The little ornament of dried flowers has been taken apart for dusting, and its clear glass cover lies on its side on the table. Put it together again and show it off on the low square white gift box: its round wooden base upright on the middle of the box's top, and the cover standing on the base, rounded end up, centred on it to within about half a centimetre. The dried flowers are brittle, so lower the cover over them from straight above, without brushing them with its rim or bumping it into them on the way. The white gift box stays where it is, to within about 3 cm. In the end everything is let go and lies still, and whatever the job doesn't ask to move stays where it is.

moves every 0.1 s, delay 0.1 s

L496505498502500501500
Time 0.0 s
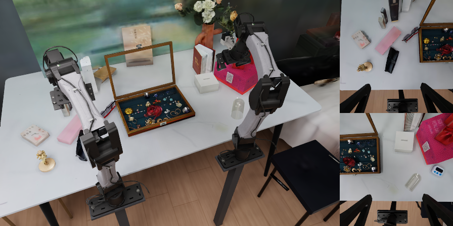C546 R563670487486590540595500533092 L415667429484589544593498537092

L493511495503499502500
L487521490507499503500
L482522487512499506500
L482517490514501507500
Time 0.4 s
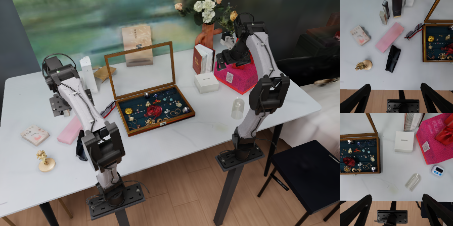C546 R563670487486590540595500533092 L412675426483589542591498541092

L481515495516503509500
L479516498517504509500
L478521496518504509500
L477519496518505510500
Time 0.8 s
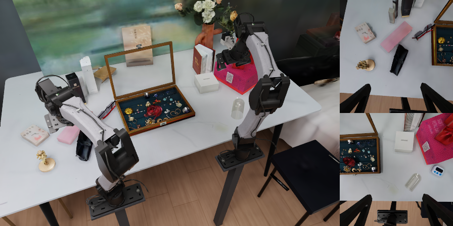C546 R563670487486590540595500533092 L406686420478584549589497545092

L477517498519505512500
L476516499519506513500
L477516499519506513500
L475515498518506514500
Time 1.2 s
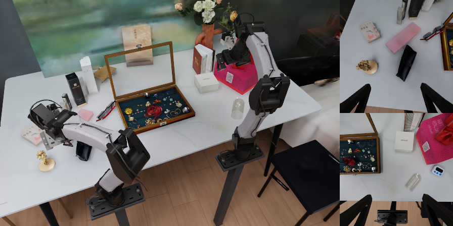C546 R563670487486590540595500533092 L398698414473577558588495548092

L476514498518506514500
L475513497518506515500
L475514497518505515500
L475517497517505514500
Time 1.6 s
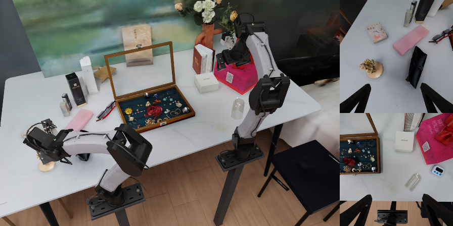C546 R563670487486590540595500533092 L391708410467567566587494550092

L475517496517505514500
L473515495517505515500
L473513495516505516500
L481502500513506516500
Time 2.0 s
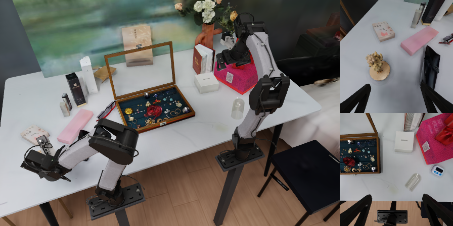C546 R563670487486590540595500533092 L384720405462557573585490552092

L483498500511506516500
L484496499511505515500
L485503497510504512500
L490504498509504510500
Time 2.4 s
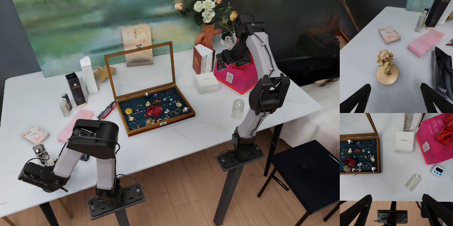C546 R563670487486590540595500533092 L378725403458547577586493551092

L491499499508504510500
L493496500507504509500
L496494501506504507500
L499495501506504505500
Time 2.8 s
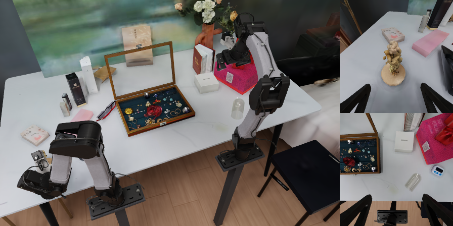C546 R563670487486590540595500533092 L375728401456542579586495551092

L500498501506503504500
L500501500506503503500
L500502500506503502500
L500500500506503502500
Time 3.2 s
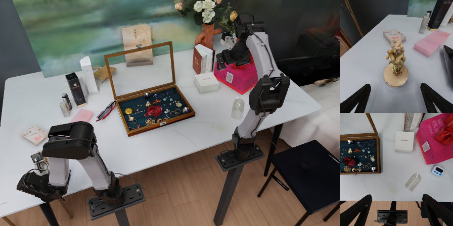C546 R563670487486590540595500533092 L373730401455538581587497550092

L501497501505503502500
L502495502504503502500
L503494502504503501500
L504495502504502500500
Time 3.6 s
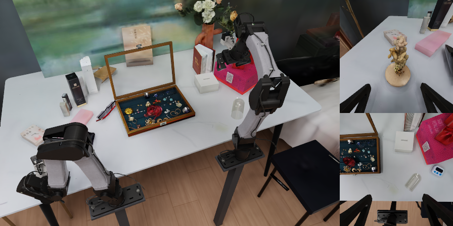C546 R563670487486590540595500533092 L372730400454536581587498550092

L504496502504502500500
L504496502504502500500
L504498502503502499500
L504500501
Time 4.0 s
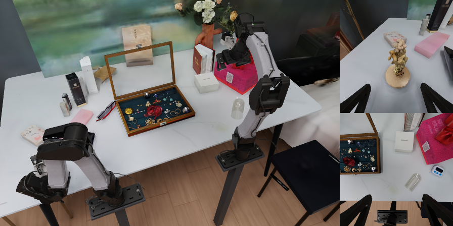C546 R563670487486590540595500533092 L372729401454534582587498549092

L503501501
L502502500
L501502500
hold
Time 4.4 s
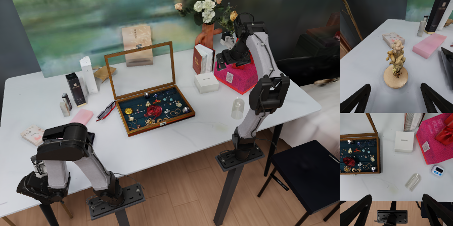C546 R563670487486590540595500533092 L373729401456533583588497548092

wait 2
L498505504
L496509507
L492513513
L488513516
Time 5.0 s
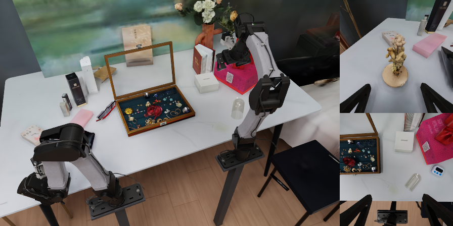C546 R563670487486590540595500533092 L373732402457533584588493548092

L485510516498499504500
L484503509498498506500
L481498507498497507500
L480496508498497507500
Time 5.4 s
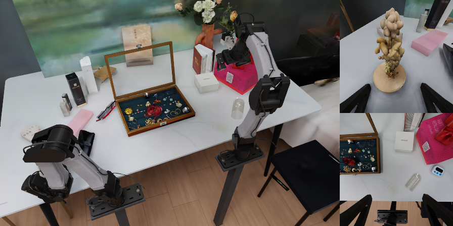C546 R563670487486590540595500533092 L373737406459534584588490547092

L481497510498498506500
L483498509498498506500
L484499507499497505500
L485500507499497504500
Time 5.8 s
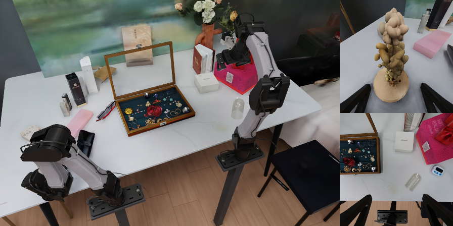C546 R563670487486590540595500533092 L371737408458534584588493546092

L485500507499497503500
L487501507499497502500
L489501504498497501500
L490501503498498501500
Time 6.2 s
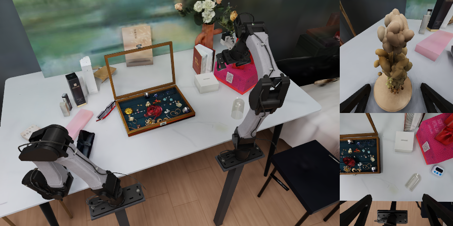C546 R563670487486590540595500533092 L369737410457532584588495547092

L491501502
L492501502
L492501502
L493501502
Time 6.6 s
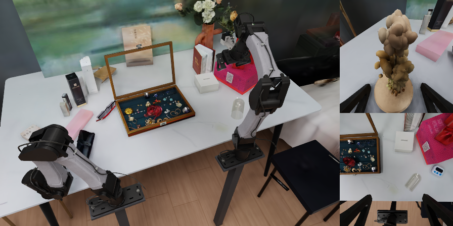C546 R563670487486590540595500533092 L369737411457532584588496547092

L494501501
L496501500
L498501500
hold
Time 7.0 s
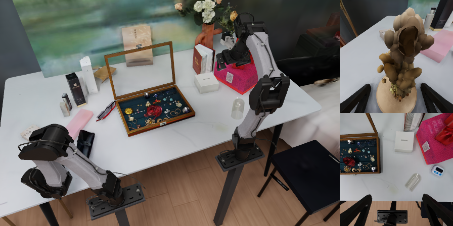C546 R563670487486590540595500533092 L367738411456533583588497548092

hold
hold
hold
L500499500501500500493
L500499500501500500493
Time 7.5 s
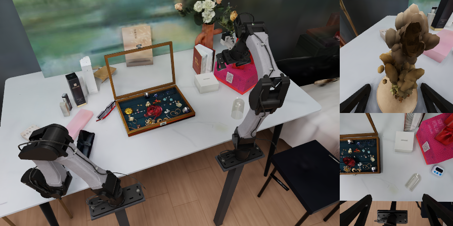C546 R563670487486590540595500533092 L367738411455534583587497548091

L500499500500500501486
L500499500500500501486
L500499500500500501486
L500499500500500501486
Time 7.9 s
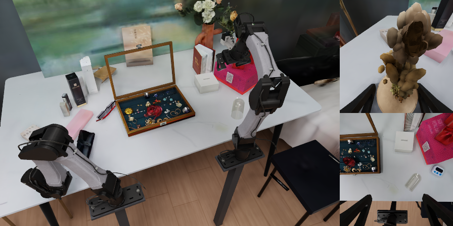C546 R563670487486590540595500533092 L367738411455534583587496549072

L500499500500500501486
L500499500500500501486
L500499500500500501493
L500499500500500501493
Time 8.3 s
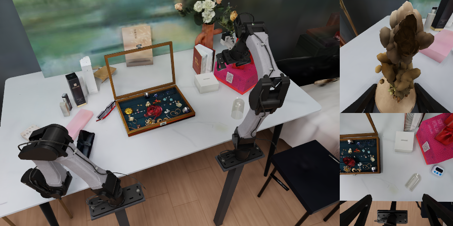C546 R563670487486590540595500533092 L367738411455534583587496549067

L500499500500500501493
hold
hold
hold
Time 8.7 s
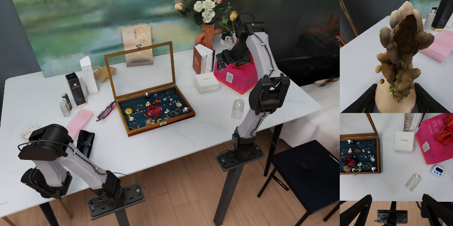C546 R563670487486590540595500533092 L367738411455533583587497549067

L501495500
L501490500
L503475502500501500490
L505461504
L505465504
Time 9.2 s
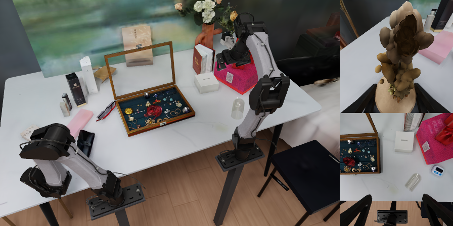C546 R563670487486590540595500533092 L367734411455533583588498548067

L513472510500504497490
L521482515499506492490
L524479518499507493490
L528477522500509496490
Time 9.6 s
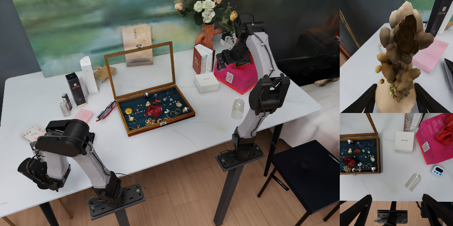C546 R563670487486590540595500533092 L370724415458531585590500544067

L531482523499511496490
L534487525499512494490
L537490525499512495490
L539491525499513496490
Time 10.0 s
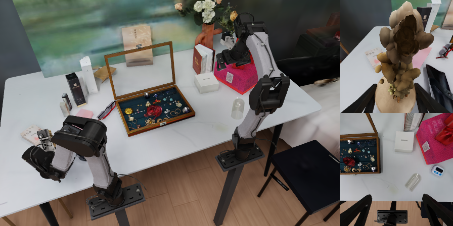C546 R563670487486590540595500533092 L378717423469532589594499533067

L541493526499514497490
L530496516499509497490
R498502498500498501500 L531496514499509498490
R497505497501497502500 L534496515499510498490
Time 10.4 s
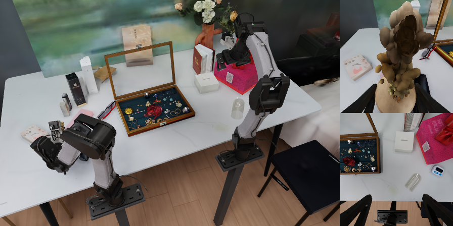C546 R563670487486590540595500533092 L389715431481533593598498520067

R495507496501495502500 L541495520500513498490
R495503496502495503500 L530496513500509499490
R491503494505492505500 L529497511499509498490
R488507491506489507500 L533496512499510498490
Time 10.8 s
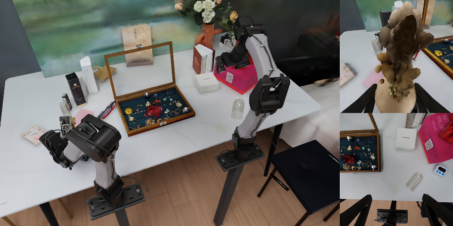C546 R563674486484591539594501535092 L400714437493533594600498508067

R485512488506486508500 L542495517500513499490
R488506493506488507500 L531496510500509499490
R486506494507487508500 L530498508499508499490
R484509494507486509500 L532497509499509499490
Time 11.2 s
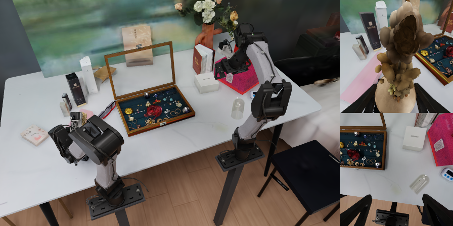C546 R560678482476589539590505543092 L411714442506533594600497495067

R482513489507483510500 L541496513499512499490
R485506493507486509500 L530497508499509499490
R484505494508486509500 L529499506499508499490
R483507493509485510500 L533499506499509499490
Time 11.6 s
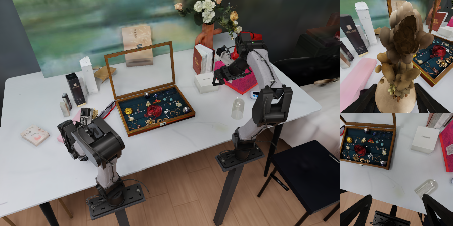C546 R557684479466586538584510553092 L422713446518533593598498482067

R481513489508483511500 L542499509499512499490
R485506492507486509500 L530496506500509500490
R483504493508485509500 L528496505500508500490
R482506492508484510500 L531496505501509500490
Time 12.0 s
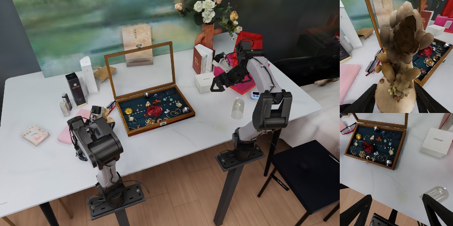C546 R553689476456582536576513563092 L434714448530534589595496470067

R481512487508483511500 L541495507501512500490
R485507490507487509500 L529495504501508500490
R484505491508486510500 L527494504502507501490
R483506491508485511500 L530494505502508501490
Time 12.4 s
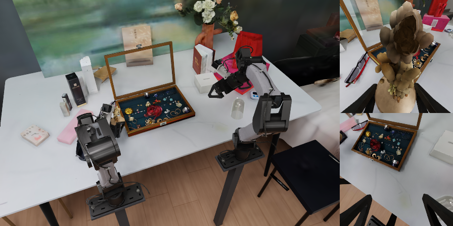C546 R549694473447578533567516572092 L445714449541534585591495458067

R481511487508483512500 L540494506502512501490
R485506490506486510500 L528494505502508501490
R484504490508485510500 L526496504502507501490
R483505489508485511500 L529496505502508501490
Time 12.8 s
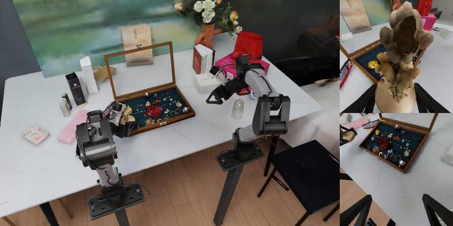C546 R545699470438573528557518580092 L457714450551534579585495447067

R481512485507483512500 L540497505502511501490
R485506488506486510500 L527495504502508500490
R484504489507486511500 L526494505503507500490
R483506488508485512500 L529493506504508500490
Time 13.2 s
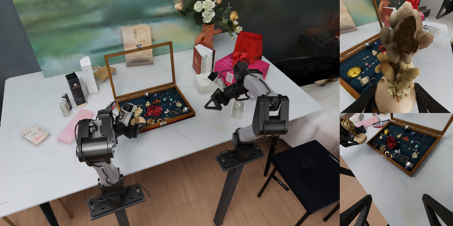C546 R542704467430568523546518587092 L469716449560535572578494438067

R481513484506483513500 L539493505504510501490
R485507487505486511500 L528491506504507500490
R484506488506485511500 L526489506505506500490
R482508486506484512500 L529490507505507500490
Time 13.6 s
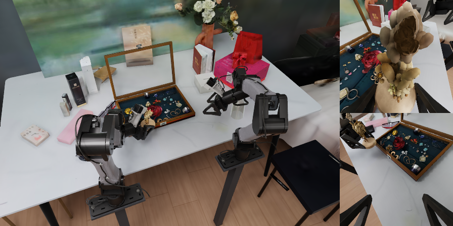C546 R539708464424562517534516592092 L480718447568536564570493429067

R480514482505482513500 L538491505505510500490
R484508485504486511500 L528490506505507500490
R484506486505486512500 L527490505506506499490
R483507485506484513500 L530492504506507499490
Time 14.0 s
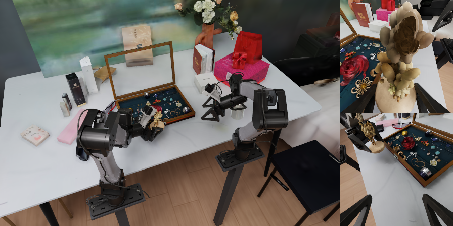C546 R535713460418557509521515597092 L491719445574537556562493422067

R481513481504482513500 L538495502505509499490
R480516478505481514500 L538501502505509499490
R479516478507480516500 L535505503506508499490
R482511481506483515500 L526504504506505498490
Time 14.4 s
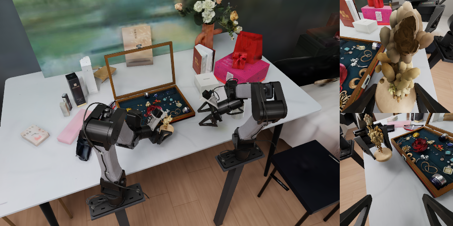C546 R530720456414551497504513599092 L502724441580538547553493415067

R482510483506483515500 L523505505507504498490
R483508483507484515500 L520503507508503497490
R484509482505485515500 L518505506508503497490
R488505484504488513500 L514503507508502497490
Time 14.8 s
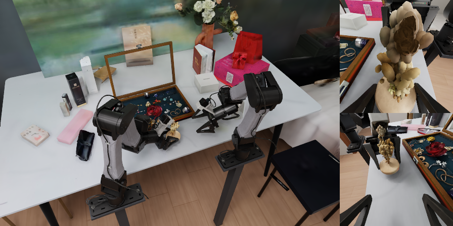C546 R526725452411544486489508599092 L508731439583538541548492412067

R490500488503491512500 L510499510508501497490
R492498489502493510500 L508497511508500497490
R494496490499495509500 L506493511507500497490
R496495491498497507500 L505494510507500498490
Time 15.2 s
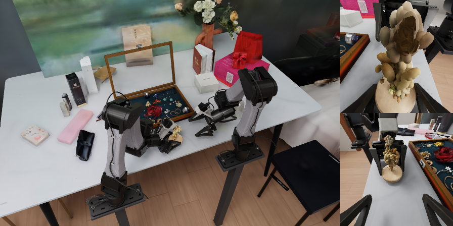C546 R523729449410539479478501597092 L511737438584538540545493411067

R497494491496498506500 L504494509506499498490
R497493491496498506500 L504498509505499498490
R497493491495498505500 L503500508505499498490
R497493491495499505500 L503499508504499498490
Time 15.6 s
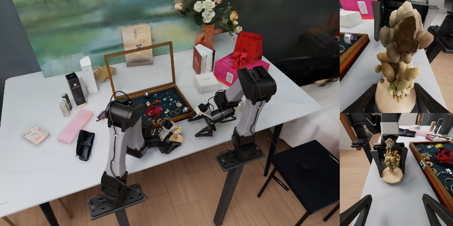C546 R523729449410538479476498597092 L512738438584536540545495411067

R498494492495499504500 L502501507503499499490
R499496493495500503500 L501501506
R500498495496500501500 L501500505
R501500495496500500500 L501500505
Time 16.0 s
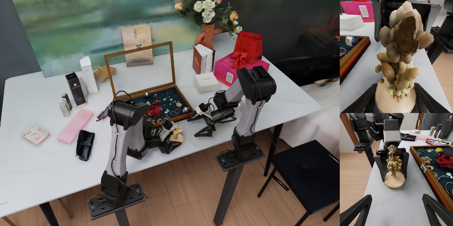C546 R522727448409534477475499597092 L512738439585533541545496411067

R501501497 L501501505
R501501498 L501500504
L501500505
L500501504
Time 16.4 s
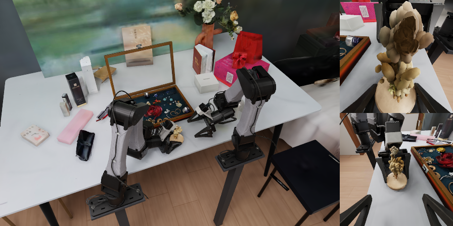C546 R522727447409533476475502597092 L512738439585533542545497411067

L500501503
hold
hold
hold
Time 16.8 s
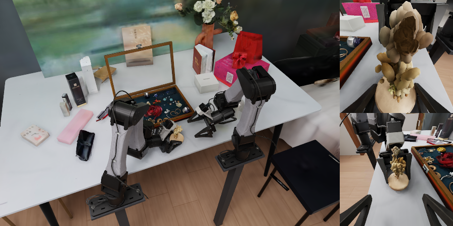C546 R522727447409533476475503597092 L512738440584533542546497411067

L500501499499501500526
L500501499499501500526
L500501499500500500517
hold
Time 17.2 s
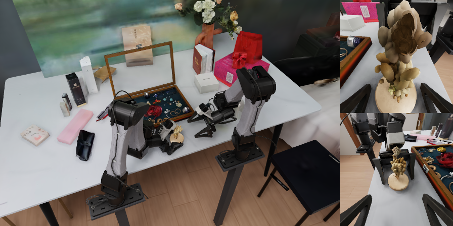C546 R522727447409533476475502597092 L513738440584533542546497411091

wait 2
R495504499 L497495497
R489507498 L494490496
R480512497 L483481490
R473514501503501500500 L474473484
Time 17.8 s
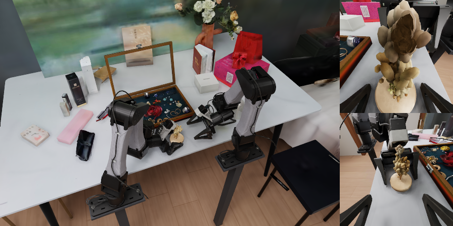C546 R521729444409533474474505596092 L512738440584534542546496411091

R476510508505503501500 L476473487
R475508514505504502500 L477477485501503500500
R476506517505505502500 L478484480499504501500
R476506513505504502500 L476486478498504501500
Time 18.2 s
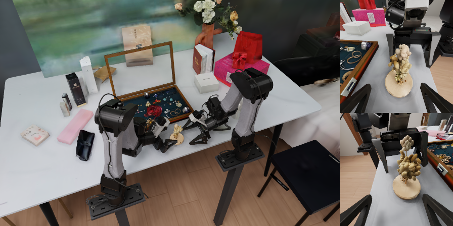C546 R515734440410534471472507596092 L504729438583532545548497412091

R479503513506504502500 L479486479499504500500
R480501513507505503500 L484491480498505500500
R481500513507505503500 L487495481497504500500
R482500511506504503500 L490496483498504500500
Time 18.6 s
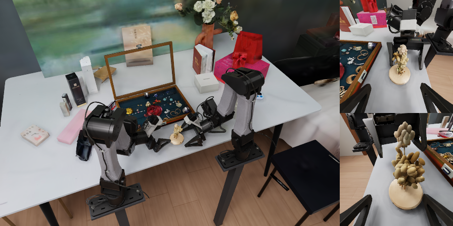C546 R511737440410534471472508596092 L498725436583532545548498412091

R484498512506504503500 L492496484499504500500
R485497512506504503500 L493496485499504500500
R488496511505504502500 L495497487499503500500
R488497509505504502500 L497498489500503500500
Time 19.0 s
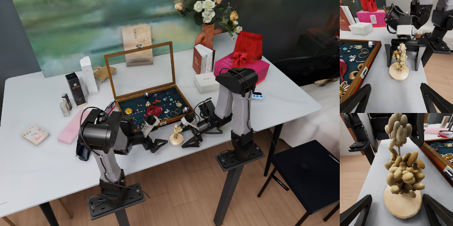C546 R507739440410534472473506596092 L495723433584533544547497412091

R488498508504503502500 L499499490
R488499508504503502500 L499499491
R491498508504503502500 L499498492
R493498509503504501500 L499497492
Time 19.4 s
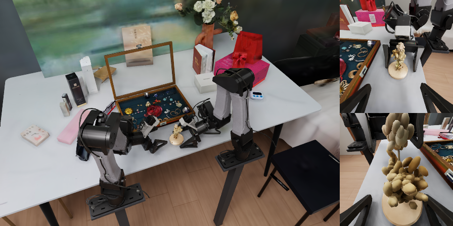C546 R505739440410534473472505596092 L494723432584534543546496411091

R494498509502504501500 L499497494
R494498508503504501500 L500498497
R495498508503503501500
R496498507502503501500
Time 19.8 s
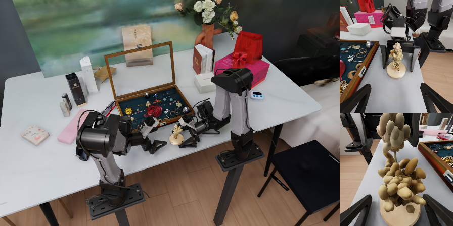C546 R504739441410534474474504596092 L494723431585533542545497411091

R497498505502502501500
R498497504
R499497502
R499498501
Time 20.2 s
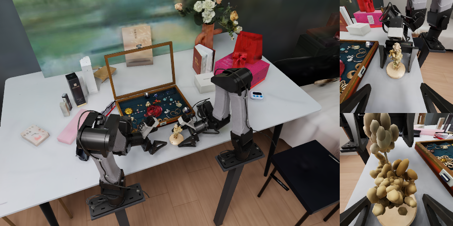C546 R503739442409534476476504597092 L494723431585533541545497411091

R499498500
R499498500
hold
hold
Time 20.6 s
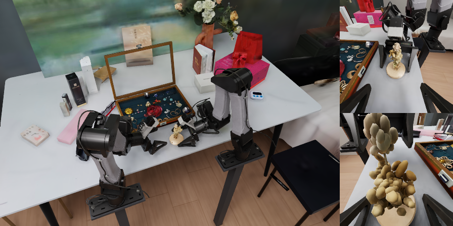C546 R503739442409534477476503597092 L494723431585533541545497411091

hold
R500499500501499500493
R500499500500499500493
R500499500500500500486
R500499500500500500486
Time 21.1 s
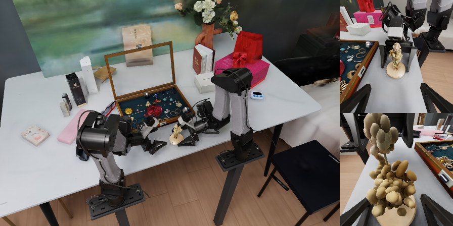C546 R503739442409534477476503597083 L494723431585533541545497411091

R500499500500500500486
R500499500500500500486
R500499500500500500486
R500499500500500500486
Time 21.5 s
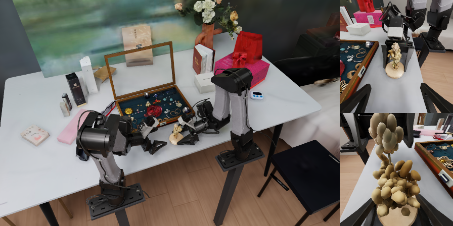C546 R503739442409534477476503597068 L494723431585533541545497411091

R500499500501500500493
R500499500501500501493
R500499500501500501493
hold
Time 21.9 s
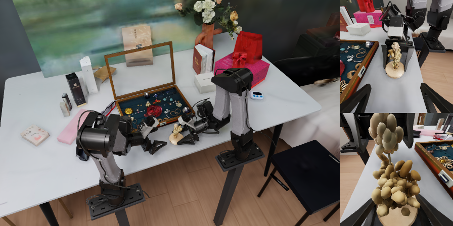C546 R503739442409534477476503597067 L494723431585533541545497411091

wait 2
R500494500
R500489500
R501475503
R504465504498502499490
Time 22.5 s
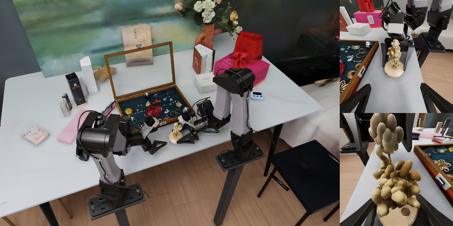C546 R503737443408533477476501597067 L494723431585533541545497411091

R510459515496506497490
R514459527495510496490
R518471536492513495490
R521483534491514495490
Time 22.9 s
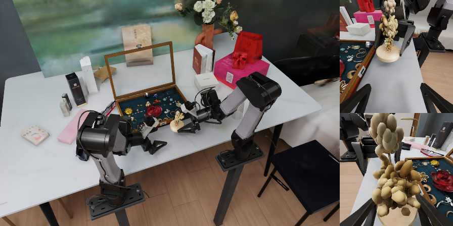C546 R505720450406530486483493598067 L494723431585533541545497411091

R521491531490513495490
R520492533492513497490
R518488539495513499490
R518487542497514500490
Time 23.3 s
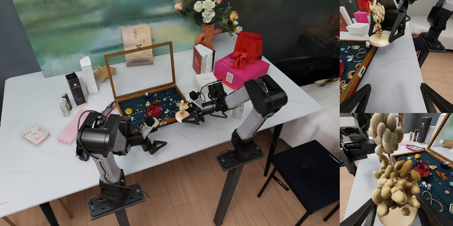C546 R511717461406534500500500600067 L494723431585533541545497411091

R512490530498509500490
R512494531497510500490
R514497536496512500490
R519498545496515500490
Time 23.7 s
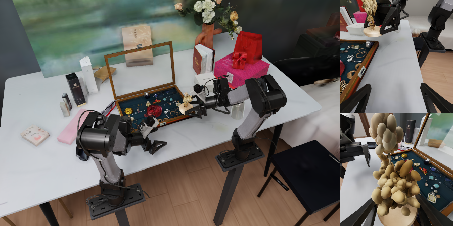C546 R516715471406533511511500599067 L494723431585533541545497411091

R514496537498512500490
R513494540499513500490
R515494543500514501490
R519495552500518501490
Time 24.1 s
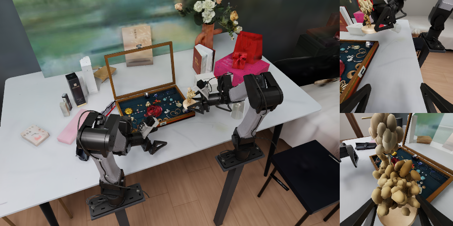C546 R520715479408534519521502598067 L494723431585533541545497411091

R515495543500514501490
R515493544501514501490
R517492547501515501490
R521493554501518500490
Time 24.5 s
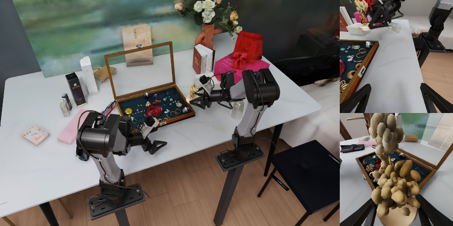C546 R525716491412534532535503594067 L494723431585533541545497411091

R517494544501515500490
R517494545501515500490
R519494547501517501490
R524494555501519501490
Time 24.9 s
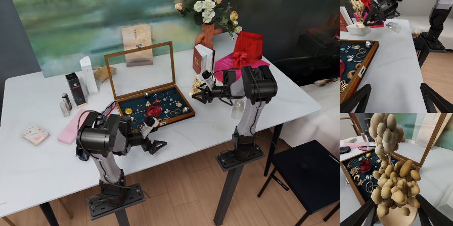C546 R530716501417535543547503588067 L494723431585533541545497411091

R520494545501516501490
R520493546502516501490
R521493548502517501490
R525494555502520501490
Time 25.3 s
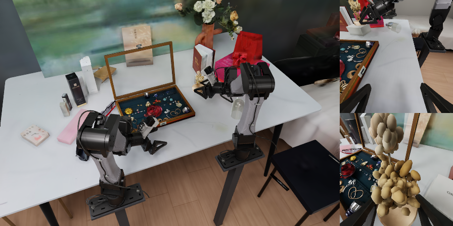C546 R535716512423536553558503581067 L494723431585533541545497411091

R522493545502516501490
R522494546502517501490
R524495548502518501490
R526497553502519501490
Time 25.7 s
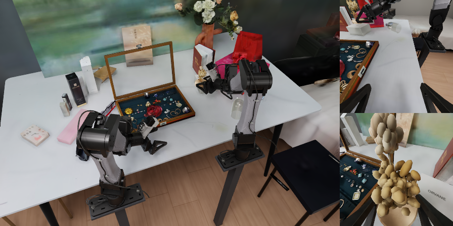C546 R539717523431536563568503573067 L494723431585533541545497411091

R528500553502520501490
R527500549502519501490
R524500545503517501490
R520497535503514501490
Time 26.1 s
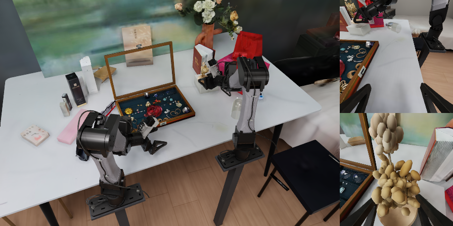C546 R544719533440537571577503564067 L494723431585533541545497411091

R518499529503511501490
R516502525503510501490
R515503524504509501490
R513504520503507501490
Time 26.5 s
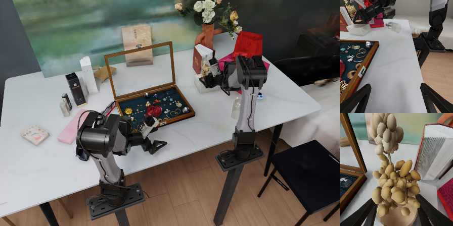C546 R547722539446538575582503557067 L494723431585533541545497411091

R512501518504506501490
R511500517505505501490
R511500516505505501490
R511499515504505501490
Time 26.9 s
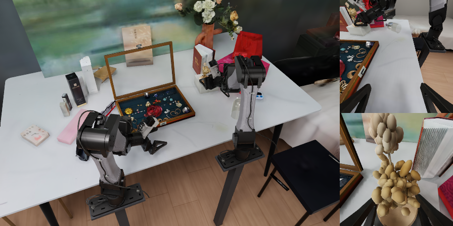C546 R548725540447538576583503556067 L494723431585533541545497411091

R510499514504505501490
R510502513503505501490
R510502513502505501490
R510501512502505501490
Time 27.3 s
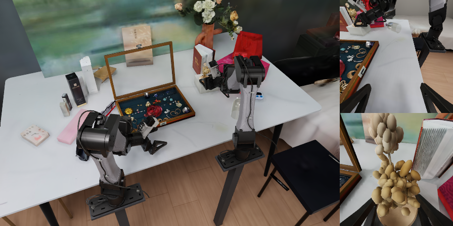C546 R548725541447536577583502556067 L494723431585533541545497411091

R510501511501505501490
R510501511501505501490
R510501511501505501490
R510501511501505501490
R509501510501504501490
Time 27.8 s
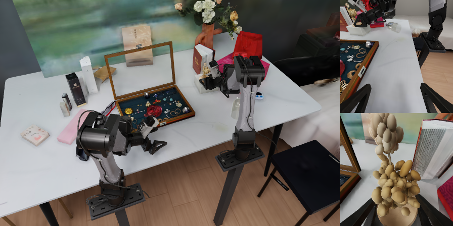C546 R548725541447536577583502556067 L494723431585533541545497411091

R508501507500504500490
R505501504
R502501502
hold
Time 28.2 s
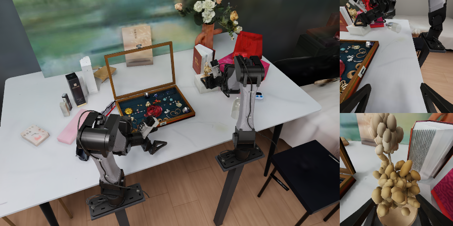C546 R550725544450535579585502552067 L494723431585533541545497411091

hold
hold
hold
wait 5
R499500499500499500526
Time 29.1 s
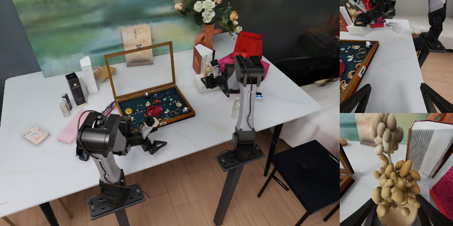C546 R551725544451535580586502552067 L494723431585533541545497411091

R499500499500499500526
R500500499500499500517
hold
hold
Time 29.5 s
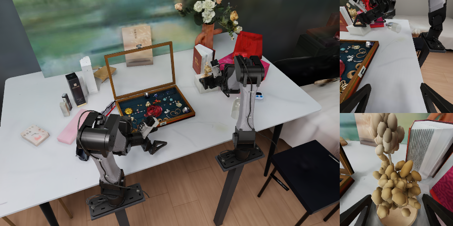C546 R551725544451535580586502552092 L494723431585533541545497411091

hold
R501496497
R502492495
R508481486498501500500
R513469476496501500500
R520457463493503499500
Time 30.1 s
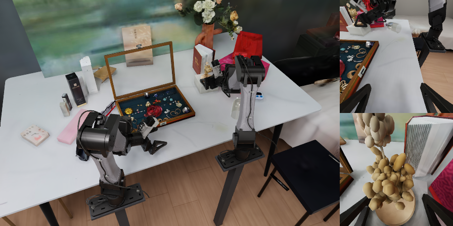C546 R553725543452538579586504550092 L494723431585533541545497411091

R524456454489505498500
R522472449482507497500
R520492448476508497500
R519511448470510496500
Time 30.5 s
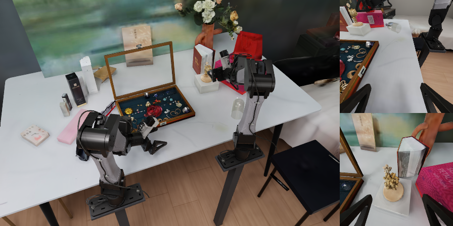C546 R560707534458541581589505544092 L494723431585533541545497411091

R521517450468511496500
R522511453469512495500
R523502456471513495500
R522499455472514495500
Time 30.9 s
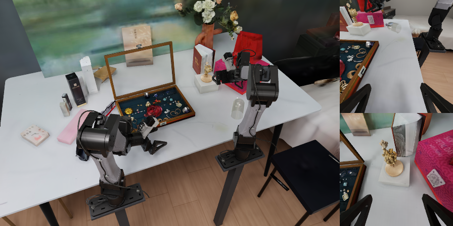C546 R566710522465562571593513535092 L494723431585533541545497411091

R522500453472514495500
R522502451471514495500
R522501451471515496500
R521504453472515496500
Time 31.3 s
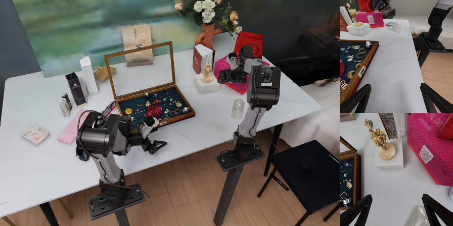C546 R573709511477581554597515518092 L494723431585533541545497411091

R519507455472515495500
R517513458471515495500
R516517461470515495500
R516521462469515495500
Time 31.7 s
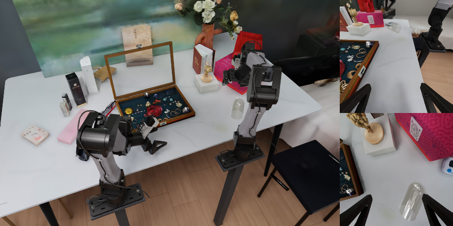C546 R578709501486592536599514502092 L494723431585533541545497411091

R516521461469515495500
R515518462471515495500
R514515463473514495500
R511511467478511496500
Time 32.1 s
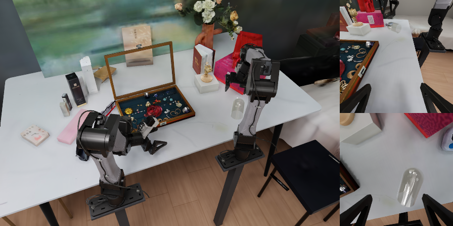C546 R582715495492599514599510487092 L494723431585533541545497411091

R510508470480510496500
R509506473482508496500
R508505475484507496500
R507505476484507496500
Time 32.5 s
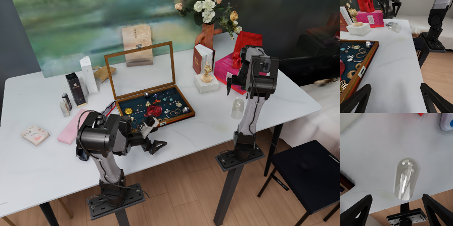C546 R584718490495600500597505478092 L494723431585533541545497411091

R506504476485506497500
R506503477486506497500
R507503476486506497500
R505502478487504497500
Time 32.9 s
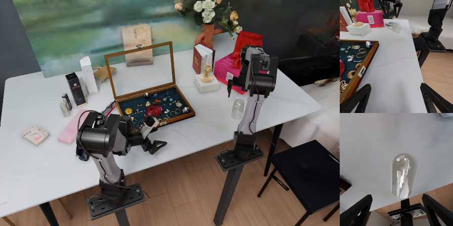C546 R586719487496600492596502473092 L494723431585533541545497411091

R504500481489503497500
R502499482491502498500
R502498483492501498500
R502498483493501498500
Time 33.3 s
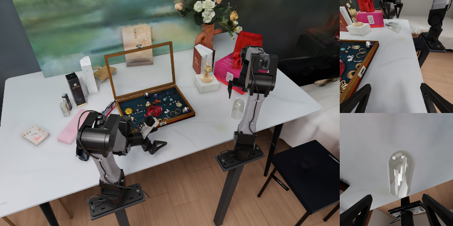C546 R587720486496599488596500471092 L494723431585533541545497411091

R502498484493501498500
R501499486494501499500
R501499489495501499500
R500499493497500499500
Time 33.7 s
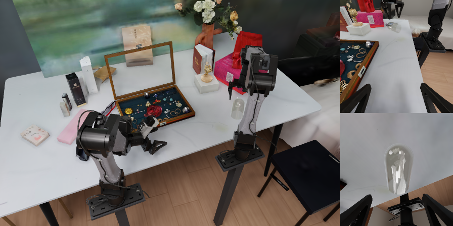C546 R587720484498599484595497470092 L494723431585533541545497411091

R500500496
hold
hold
hold
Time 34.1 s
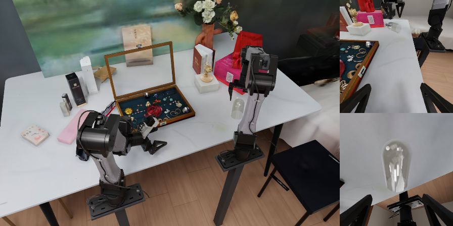C546 R587719482498598481595496470092 L494723431585533541545497411091

R499508500497500502500
R499515500494500503500
R500526500489500504500
R500531501487501505500
R500527502490501505500
R499521504493500505500
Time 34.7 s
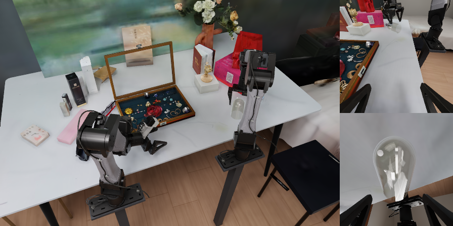C546 R588727481496595469595494470092 L494723431585533541545497411091

R498516504495500504500
R498515505496500504500
R498514504496500504500
R498512504497500504500
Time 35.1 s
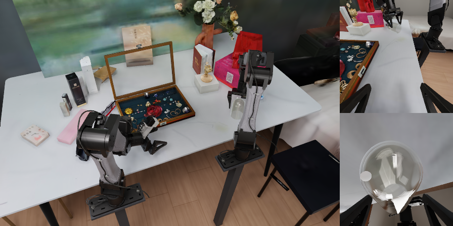C546 R588733480495592462595493470092 L494723431585533541545497411091

R498511505498500504500
R498511504498500504500
R497511504498500505500
R497511504498500505500
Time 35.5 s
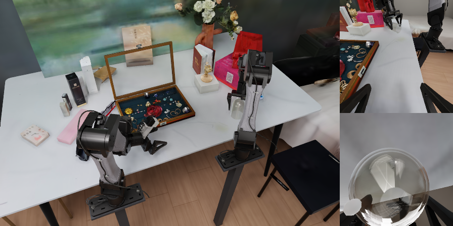C546 R588735480494591458595492470092 L494723431585533541545497411091

R497508505499500504500
R497505505500499504500
R497503504501499504500
R497503504501499504500
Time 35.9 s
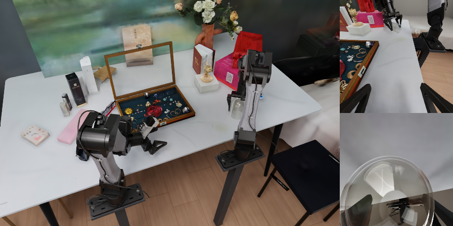C546 R588737480493590456595492470092 L494723431585533541545497411091

R497503503501499504500
R497503503501499504500
R497503503501499503500
R498502503
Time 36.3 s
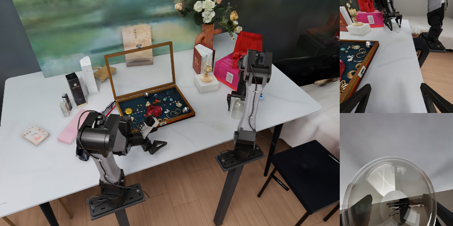C546 R588737481492590456595494470092 L494723431585533541545497411091

R499502503
R500501502
hold
hold
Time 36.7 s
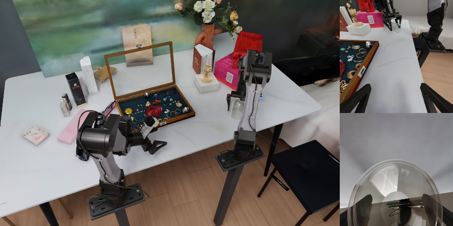C546 R587738481491590457595495471092 L494723431585533541545497411091

hold
hold
R500500500500501500493
R500500499500501500493
R500500499500501500486
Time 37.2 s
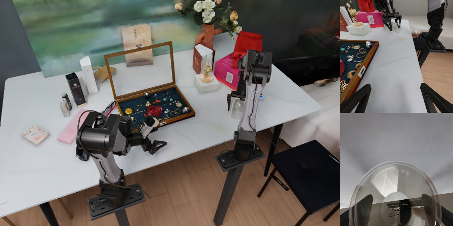C546 R587738481491590457595496470087 L494723431585533541545497411091

R500500499500500500486
R499500499499500500486
R499500499499500500486
R499500499499500500486
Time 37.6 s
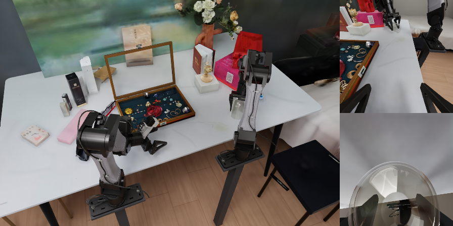C546 R587738482491590457595496470067 L494723431585533541545497411091

R499500499499500500486
R500500499499500500493
R500500499499500500493
R500500499499500500493
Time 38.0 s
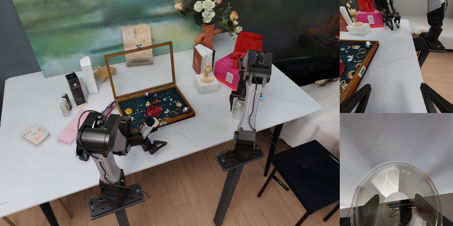C546 R587738482491590457595496470065 L494723431585533541545497411091

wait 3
R500494499502500499490
R500489499504500499490
R500474500510500497490
R500459500515500495490
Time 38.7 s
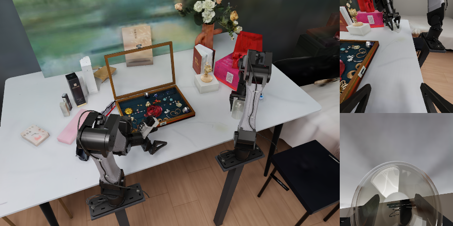C546 R587738482491590458595496470065 L494723431585533541545497411091

R500445501521500494490
R500440500523500493490
R497445501522498494490
R493451501520496496490
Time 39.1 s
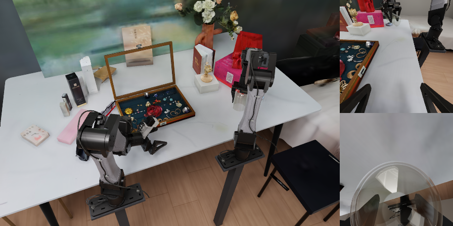C546 R588723485494597478595499469065 L494723431585533541545497411091

R490457506521493498490
R489458513523490499490
R488456519526488500490
R486454525529486501490
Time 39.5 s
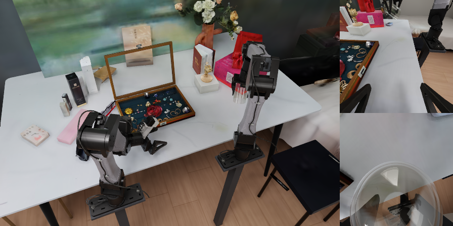C546 R586712486497600494597501474065 L494723431585533541545497411091

R485452532532486501490
R484450537535485501490
R481451543536485501490
R479452547537485502490
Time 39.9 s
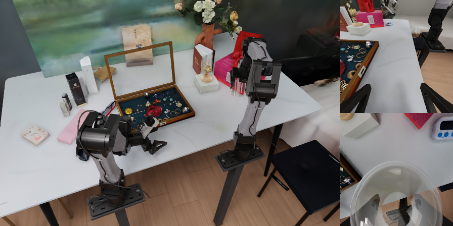C546 R582703491495599512599507486065 L494723431585533541545497411091

R477452553539485502490
R475450555540485502490
R474448556541485502490
R473447555541485502490
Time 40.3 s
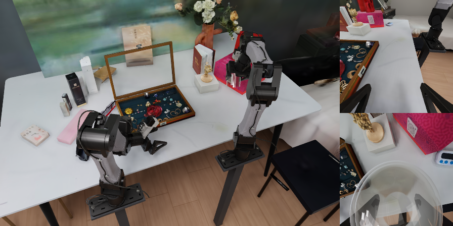C546 R576697501489594533599511500065 L494723431585533541545497411091

R473446555541485502490
R473446554541485503490
R479453542534488502490
R478457542533489502490
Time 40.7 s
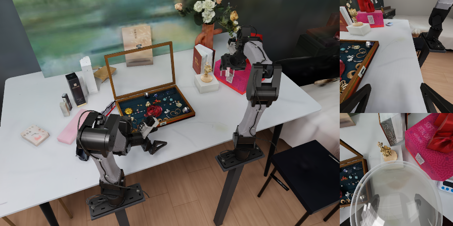C546 R570691514482583553598513514065 L494723431585533541545497411091

R475460546534488502490
R474463544532489502490
R472466548532489502490
R471468552532489502490
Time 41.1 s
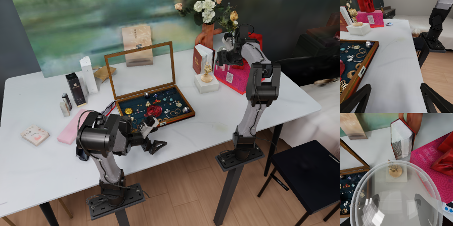C546 R564687523476573564596511524065 L494723431585533541545497411091

R471469553532489502490
R472471550532490502490
R475470545531491502490
R477469539529491502490
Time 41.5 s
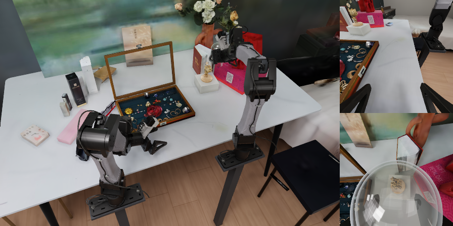C546 R558689535469563571594509532065 L494723431585533541545497411091

R482466531526493502490
R486469522524494501490
R488473516521495501490
R489477513519496501490
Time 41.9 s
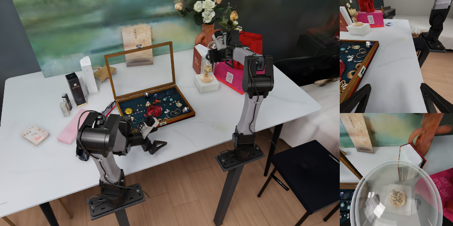C546 R555690542466556575593507537065 L494723431585533541545497411091

R489478512518496501490
R490478512518496501490
R491475511517496501490
R491475511517497501490
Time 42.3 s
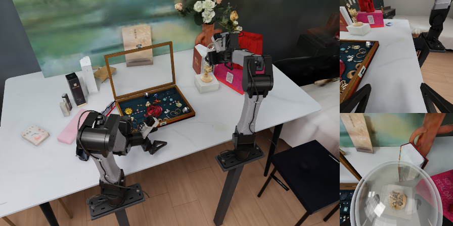C546 R554693542465555576592506537065 L494723431585533541545497411091

R491475510517497501490
R492477509516497501490
R492475509516497501490
R492472510516497501490
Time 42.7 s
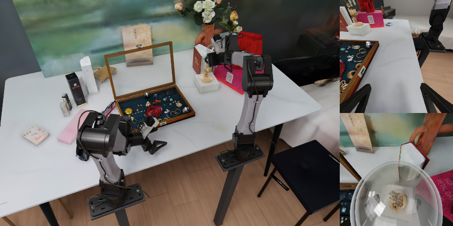C546 R554695543465554576592506538065 L494723431585533541545497411091

R492470510516497501490
R492470509516497501490
R492471509515497501490
R492471509515497500490
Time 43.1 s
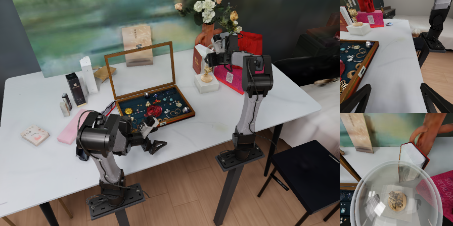C546 R553695543465554577592506538065 L494723431585533541545497411091

R493471508515497500490
R495473508514498500490
R498475507512499501490
R500476507510500501490
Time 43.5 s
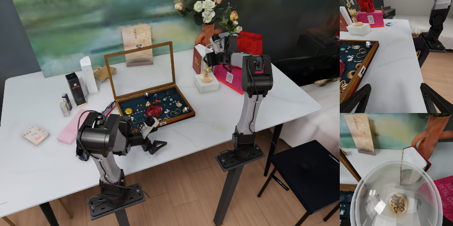C546 R552693544463550579591504541065 L494723431585533541545497411091

R500479505508500501490
R500484503506500501490
R501487501504500500490
R501491500
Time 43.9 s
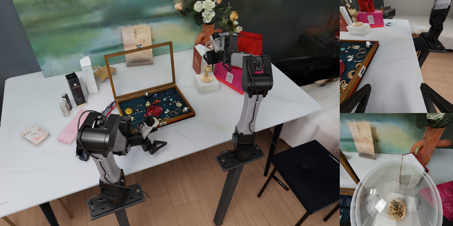C546 R551690546462544581591502541065 L494723431585533541545497411091

R501495499
R501498500
hold
hold
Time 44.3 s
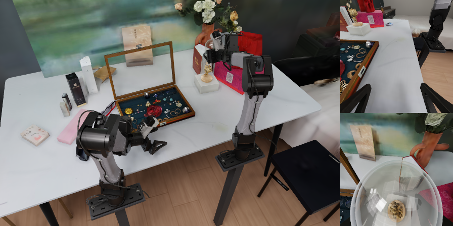C546 R551688545462543582591501541065 L494723431585533541545497411091

hold
R501504500
R500508500
R499515499
R499524499
R499533499
R499537501
R499540503
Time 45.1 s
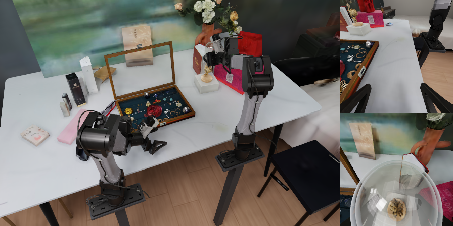C546 R551692544462542582591501541065 L494723431585533541545497411091

R498544504
R498550504
R498549504
R498538503
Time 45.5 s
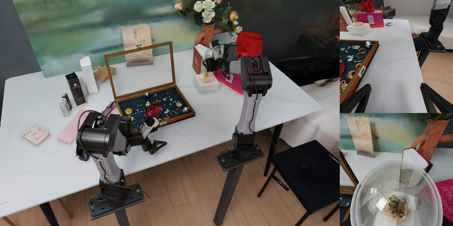C546 R551700545462541583591500541065 L494723431585533541545497411091

R498533503
R498530503
R498533502
R498534501496501500490
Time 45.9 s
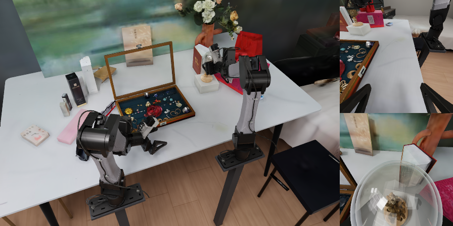C546 R551705545462540584591500541065 L494723431585533541545497411091

R498533500496500500490
R498531500496500500490
R498531499496501500490
R498532498495500500490
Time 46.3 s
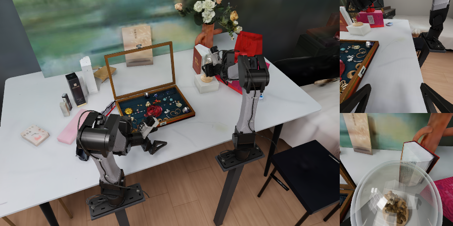C546 R551708546462539584591500541065 L494723431585533541545497411091

R498532498495500500490
R498531498495501500490
R499529498495501500490
R499527498495500500490
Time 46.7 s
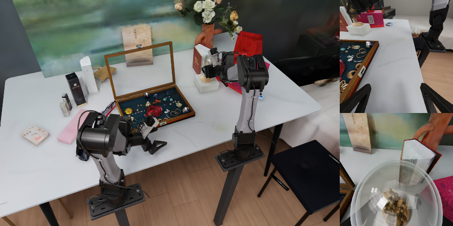C546 R551710546462539584591499541065 L494723431585533541545497411091

R499525498495501500490
R499525498495501500490
R499525498494501500490
R499526497494501500490
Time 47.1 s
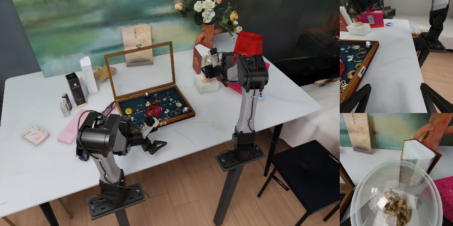C546 R551711546462539584591499541065 L494723431585533541545497411091

R499524497494501500490
R500515497496501500490
R501505500
hold
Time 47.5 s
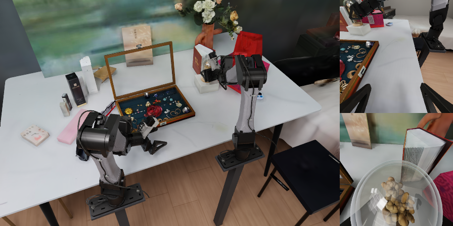C546 R550717545462543582591501542065 L494723431585533541545497411091

hold
R501500500500501500528
R501501500500500500528
R501501500499500500518
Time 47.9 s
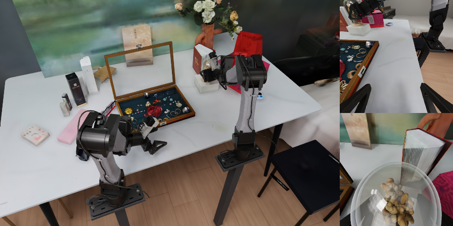C546 R550716545462542582591501542082 L494723431585533541545497411091

R501503499
R501503499
R500503499
R503501494
R506498489
R512493477
R515485469
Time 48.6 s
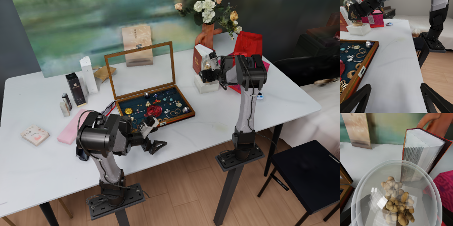C546 R550718544462543582591501541091 L494723431585533541545497411091

R515477474
R513473479503499500500
R509480480502498500500
R508487478
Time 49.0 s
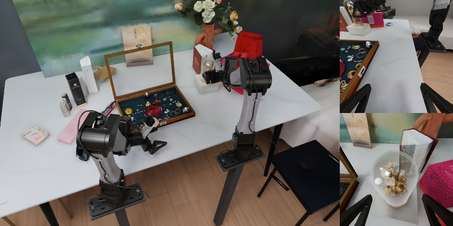C546 R555713537464543583592502539091 L494723431585533541545497411091

R507488480
R506488483501497499500
R505489486501497499500
R504490487501497499500
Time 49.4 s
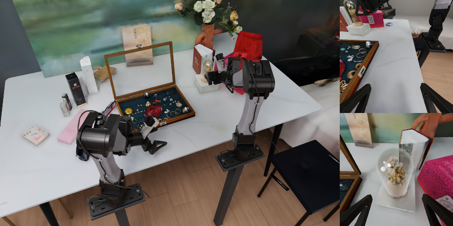C546 R557711533464543583592503539091 L494723431585533541545497411091

R504490487502497499500
R504490486502497499500
R504489487502497499500
R503489490502497499500
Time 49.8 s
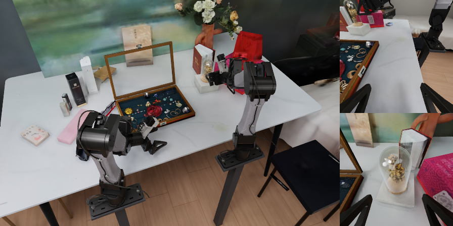C546 R558711530464544582592503539092 L494723431585533541545497411091

R502490492502497499500
R501493493501497498500
R501494493501497498500
R501493493501497498500
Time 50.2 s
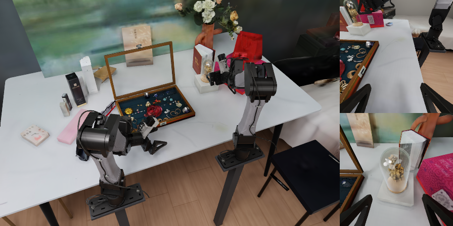C546 R559710529464544582592503539092 L494723431585533541545497411091

R501492494502497499500
R501493495502498499500
R500497497
R499501498
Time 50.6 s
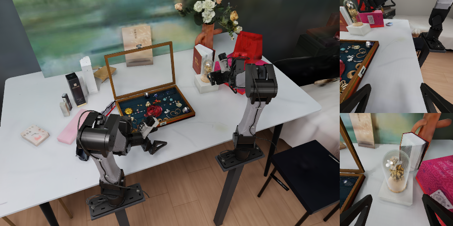C546 R559708528463542583591501541092 L494723431585533541545497411091

hold
hold
hold
hold
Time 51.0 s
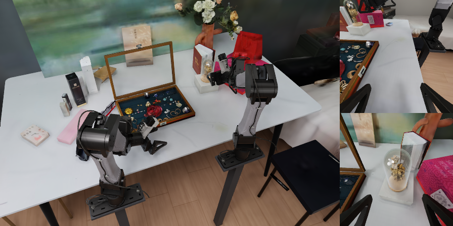C546 R559708528462543582591501541092 L494723431585533541545497411091

hold
hold
hold
hold
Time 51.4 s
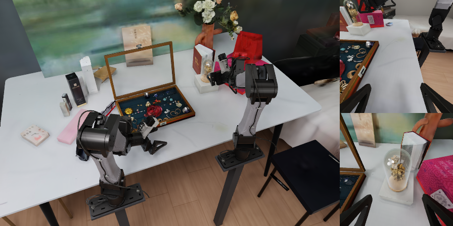C546 R559708528462543582591501541092 L494723431585533541545497411091

hold
hold
hold
hold
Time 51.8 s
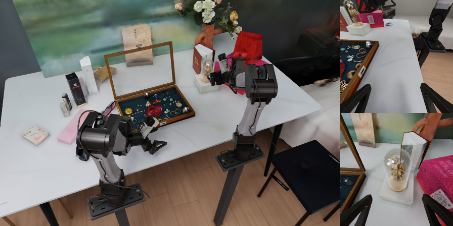C546 R559708528462543582591501541092 L494723431585533541545497411091

hold
hold
hold
hold
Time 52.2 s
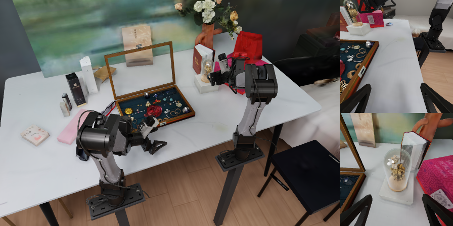C546 R559708528462543582591501541092 L494723431585533541545497411091

done
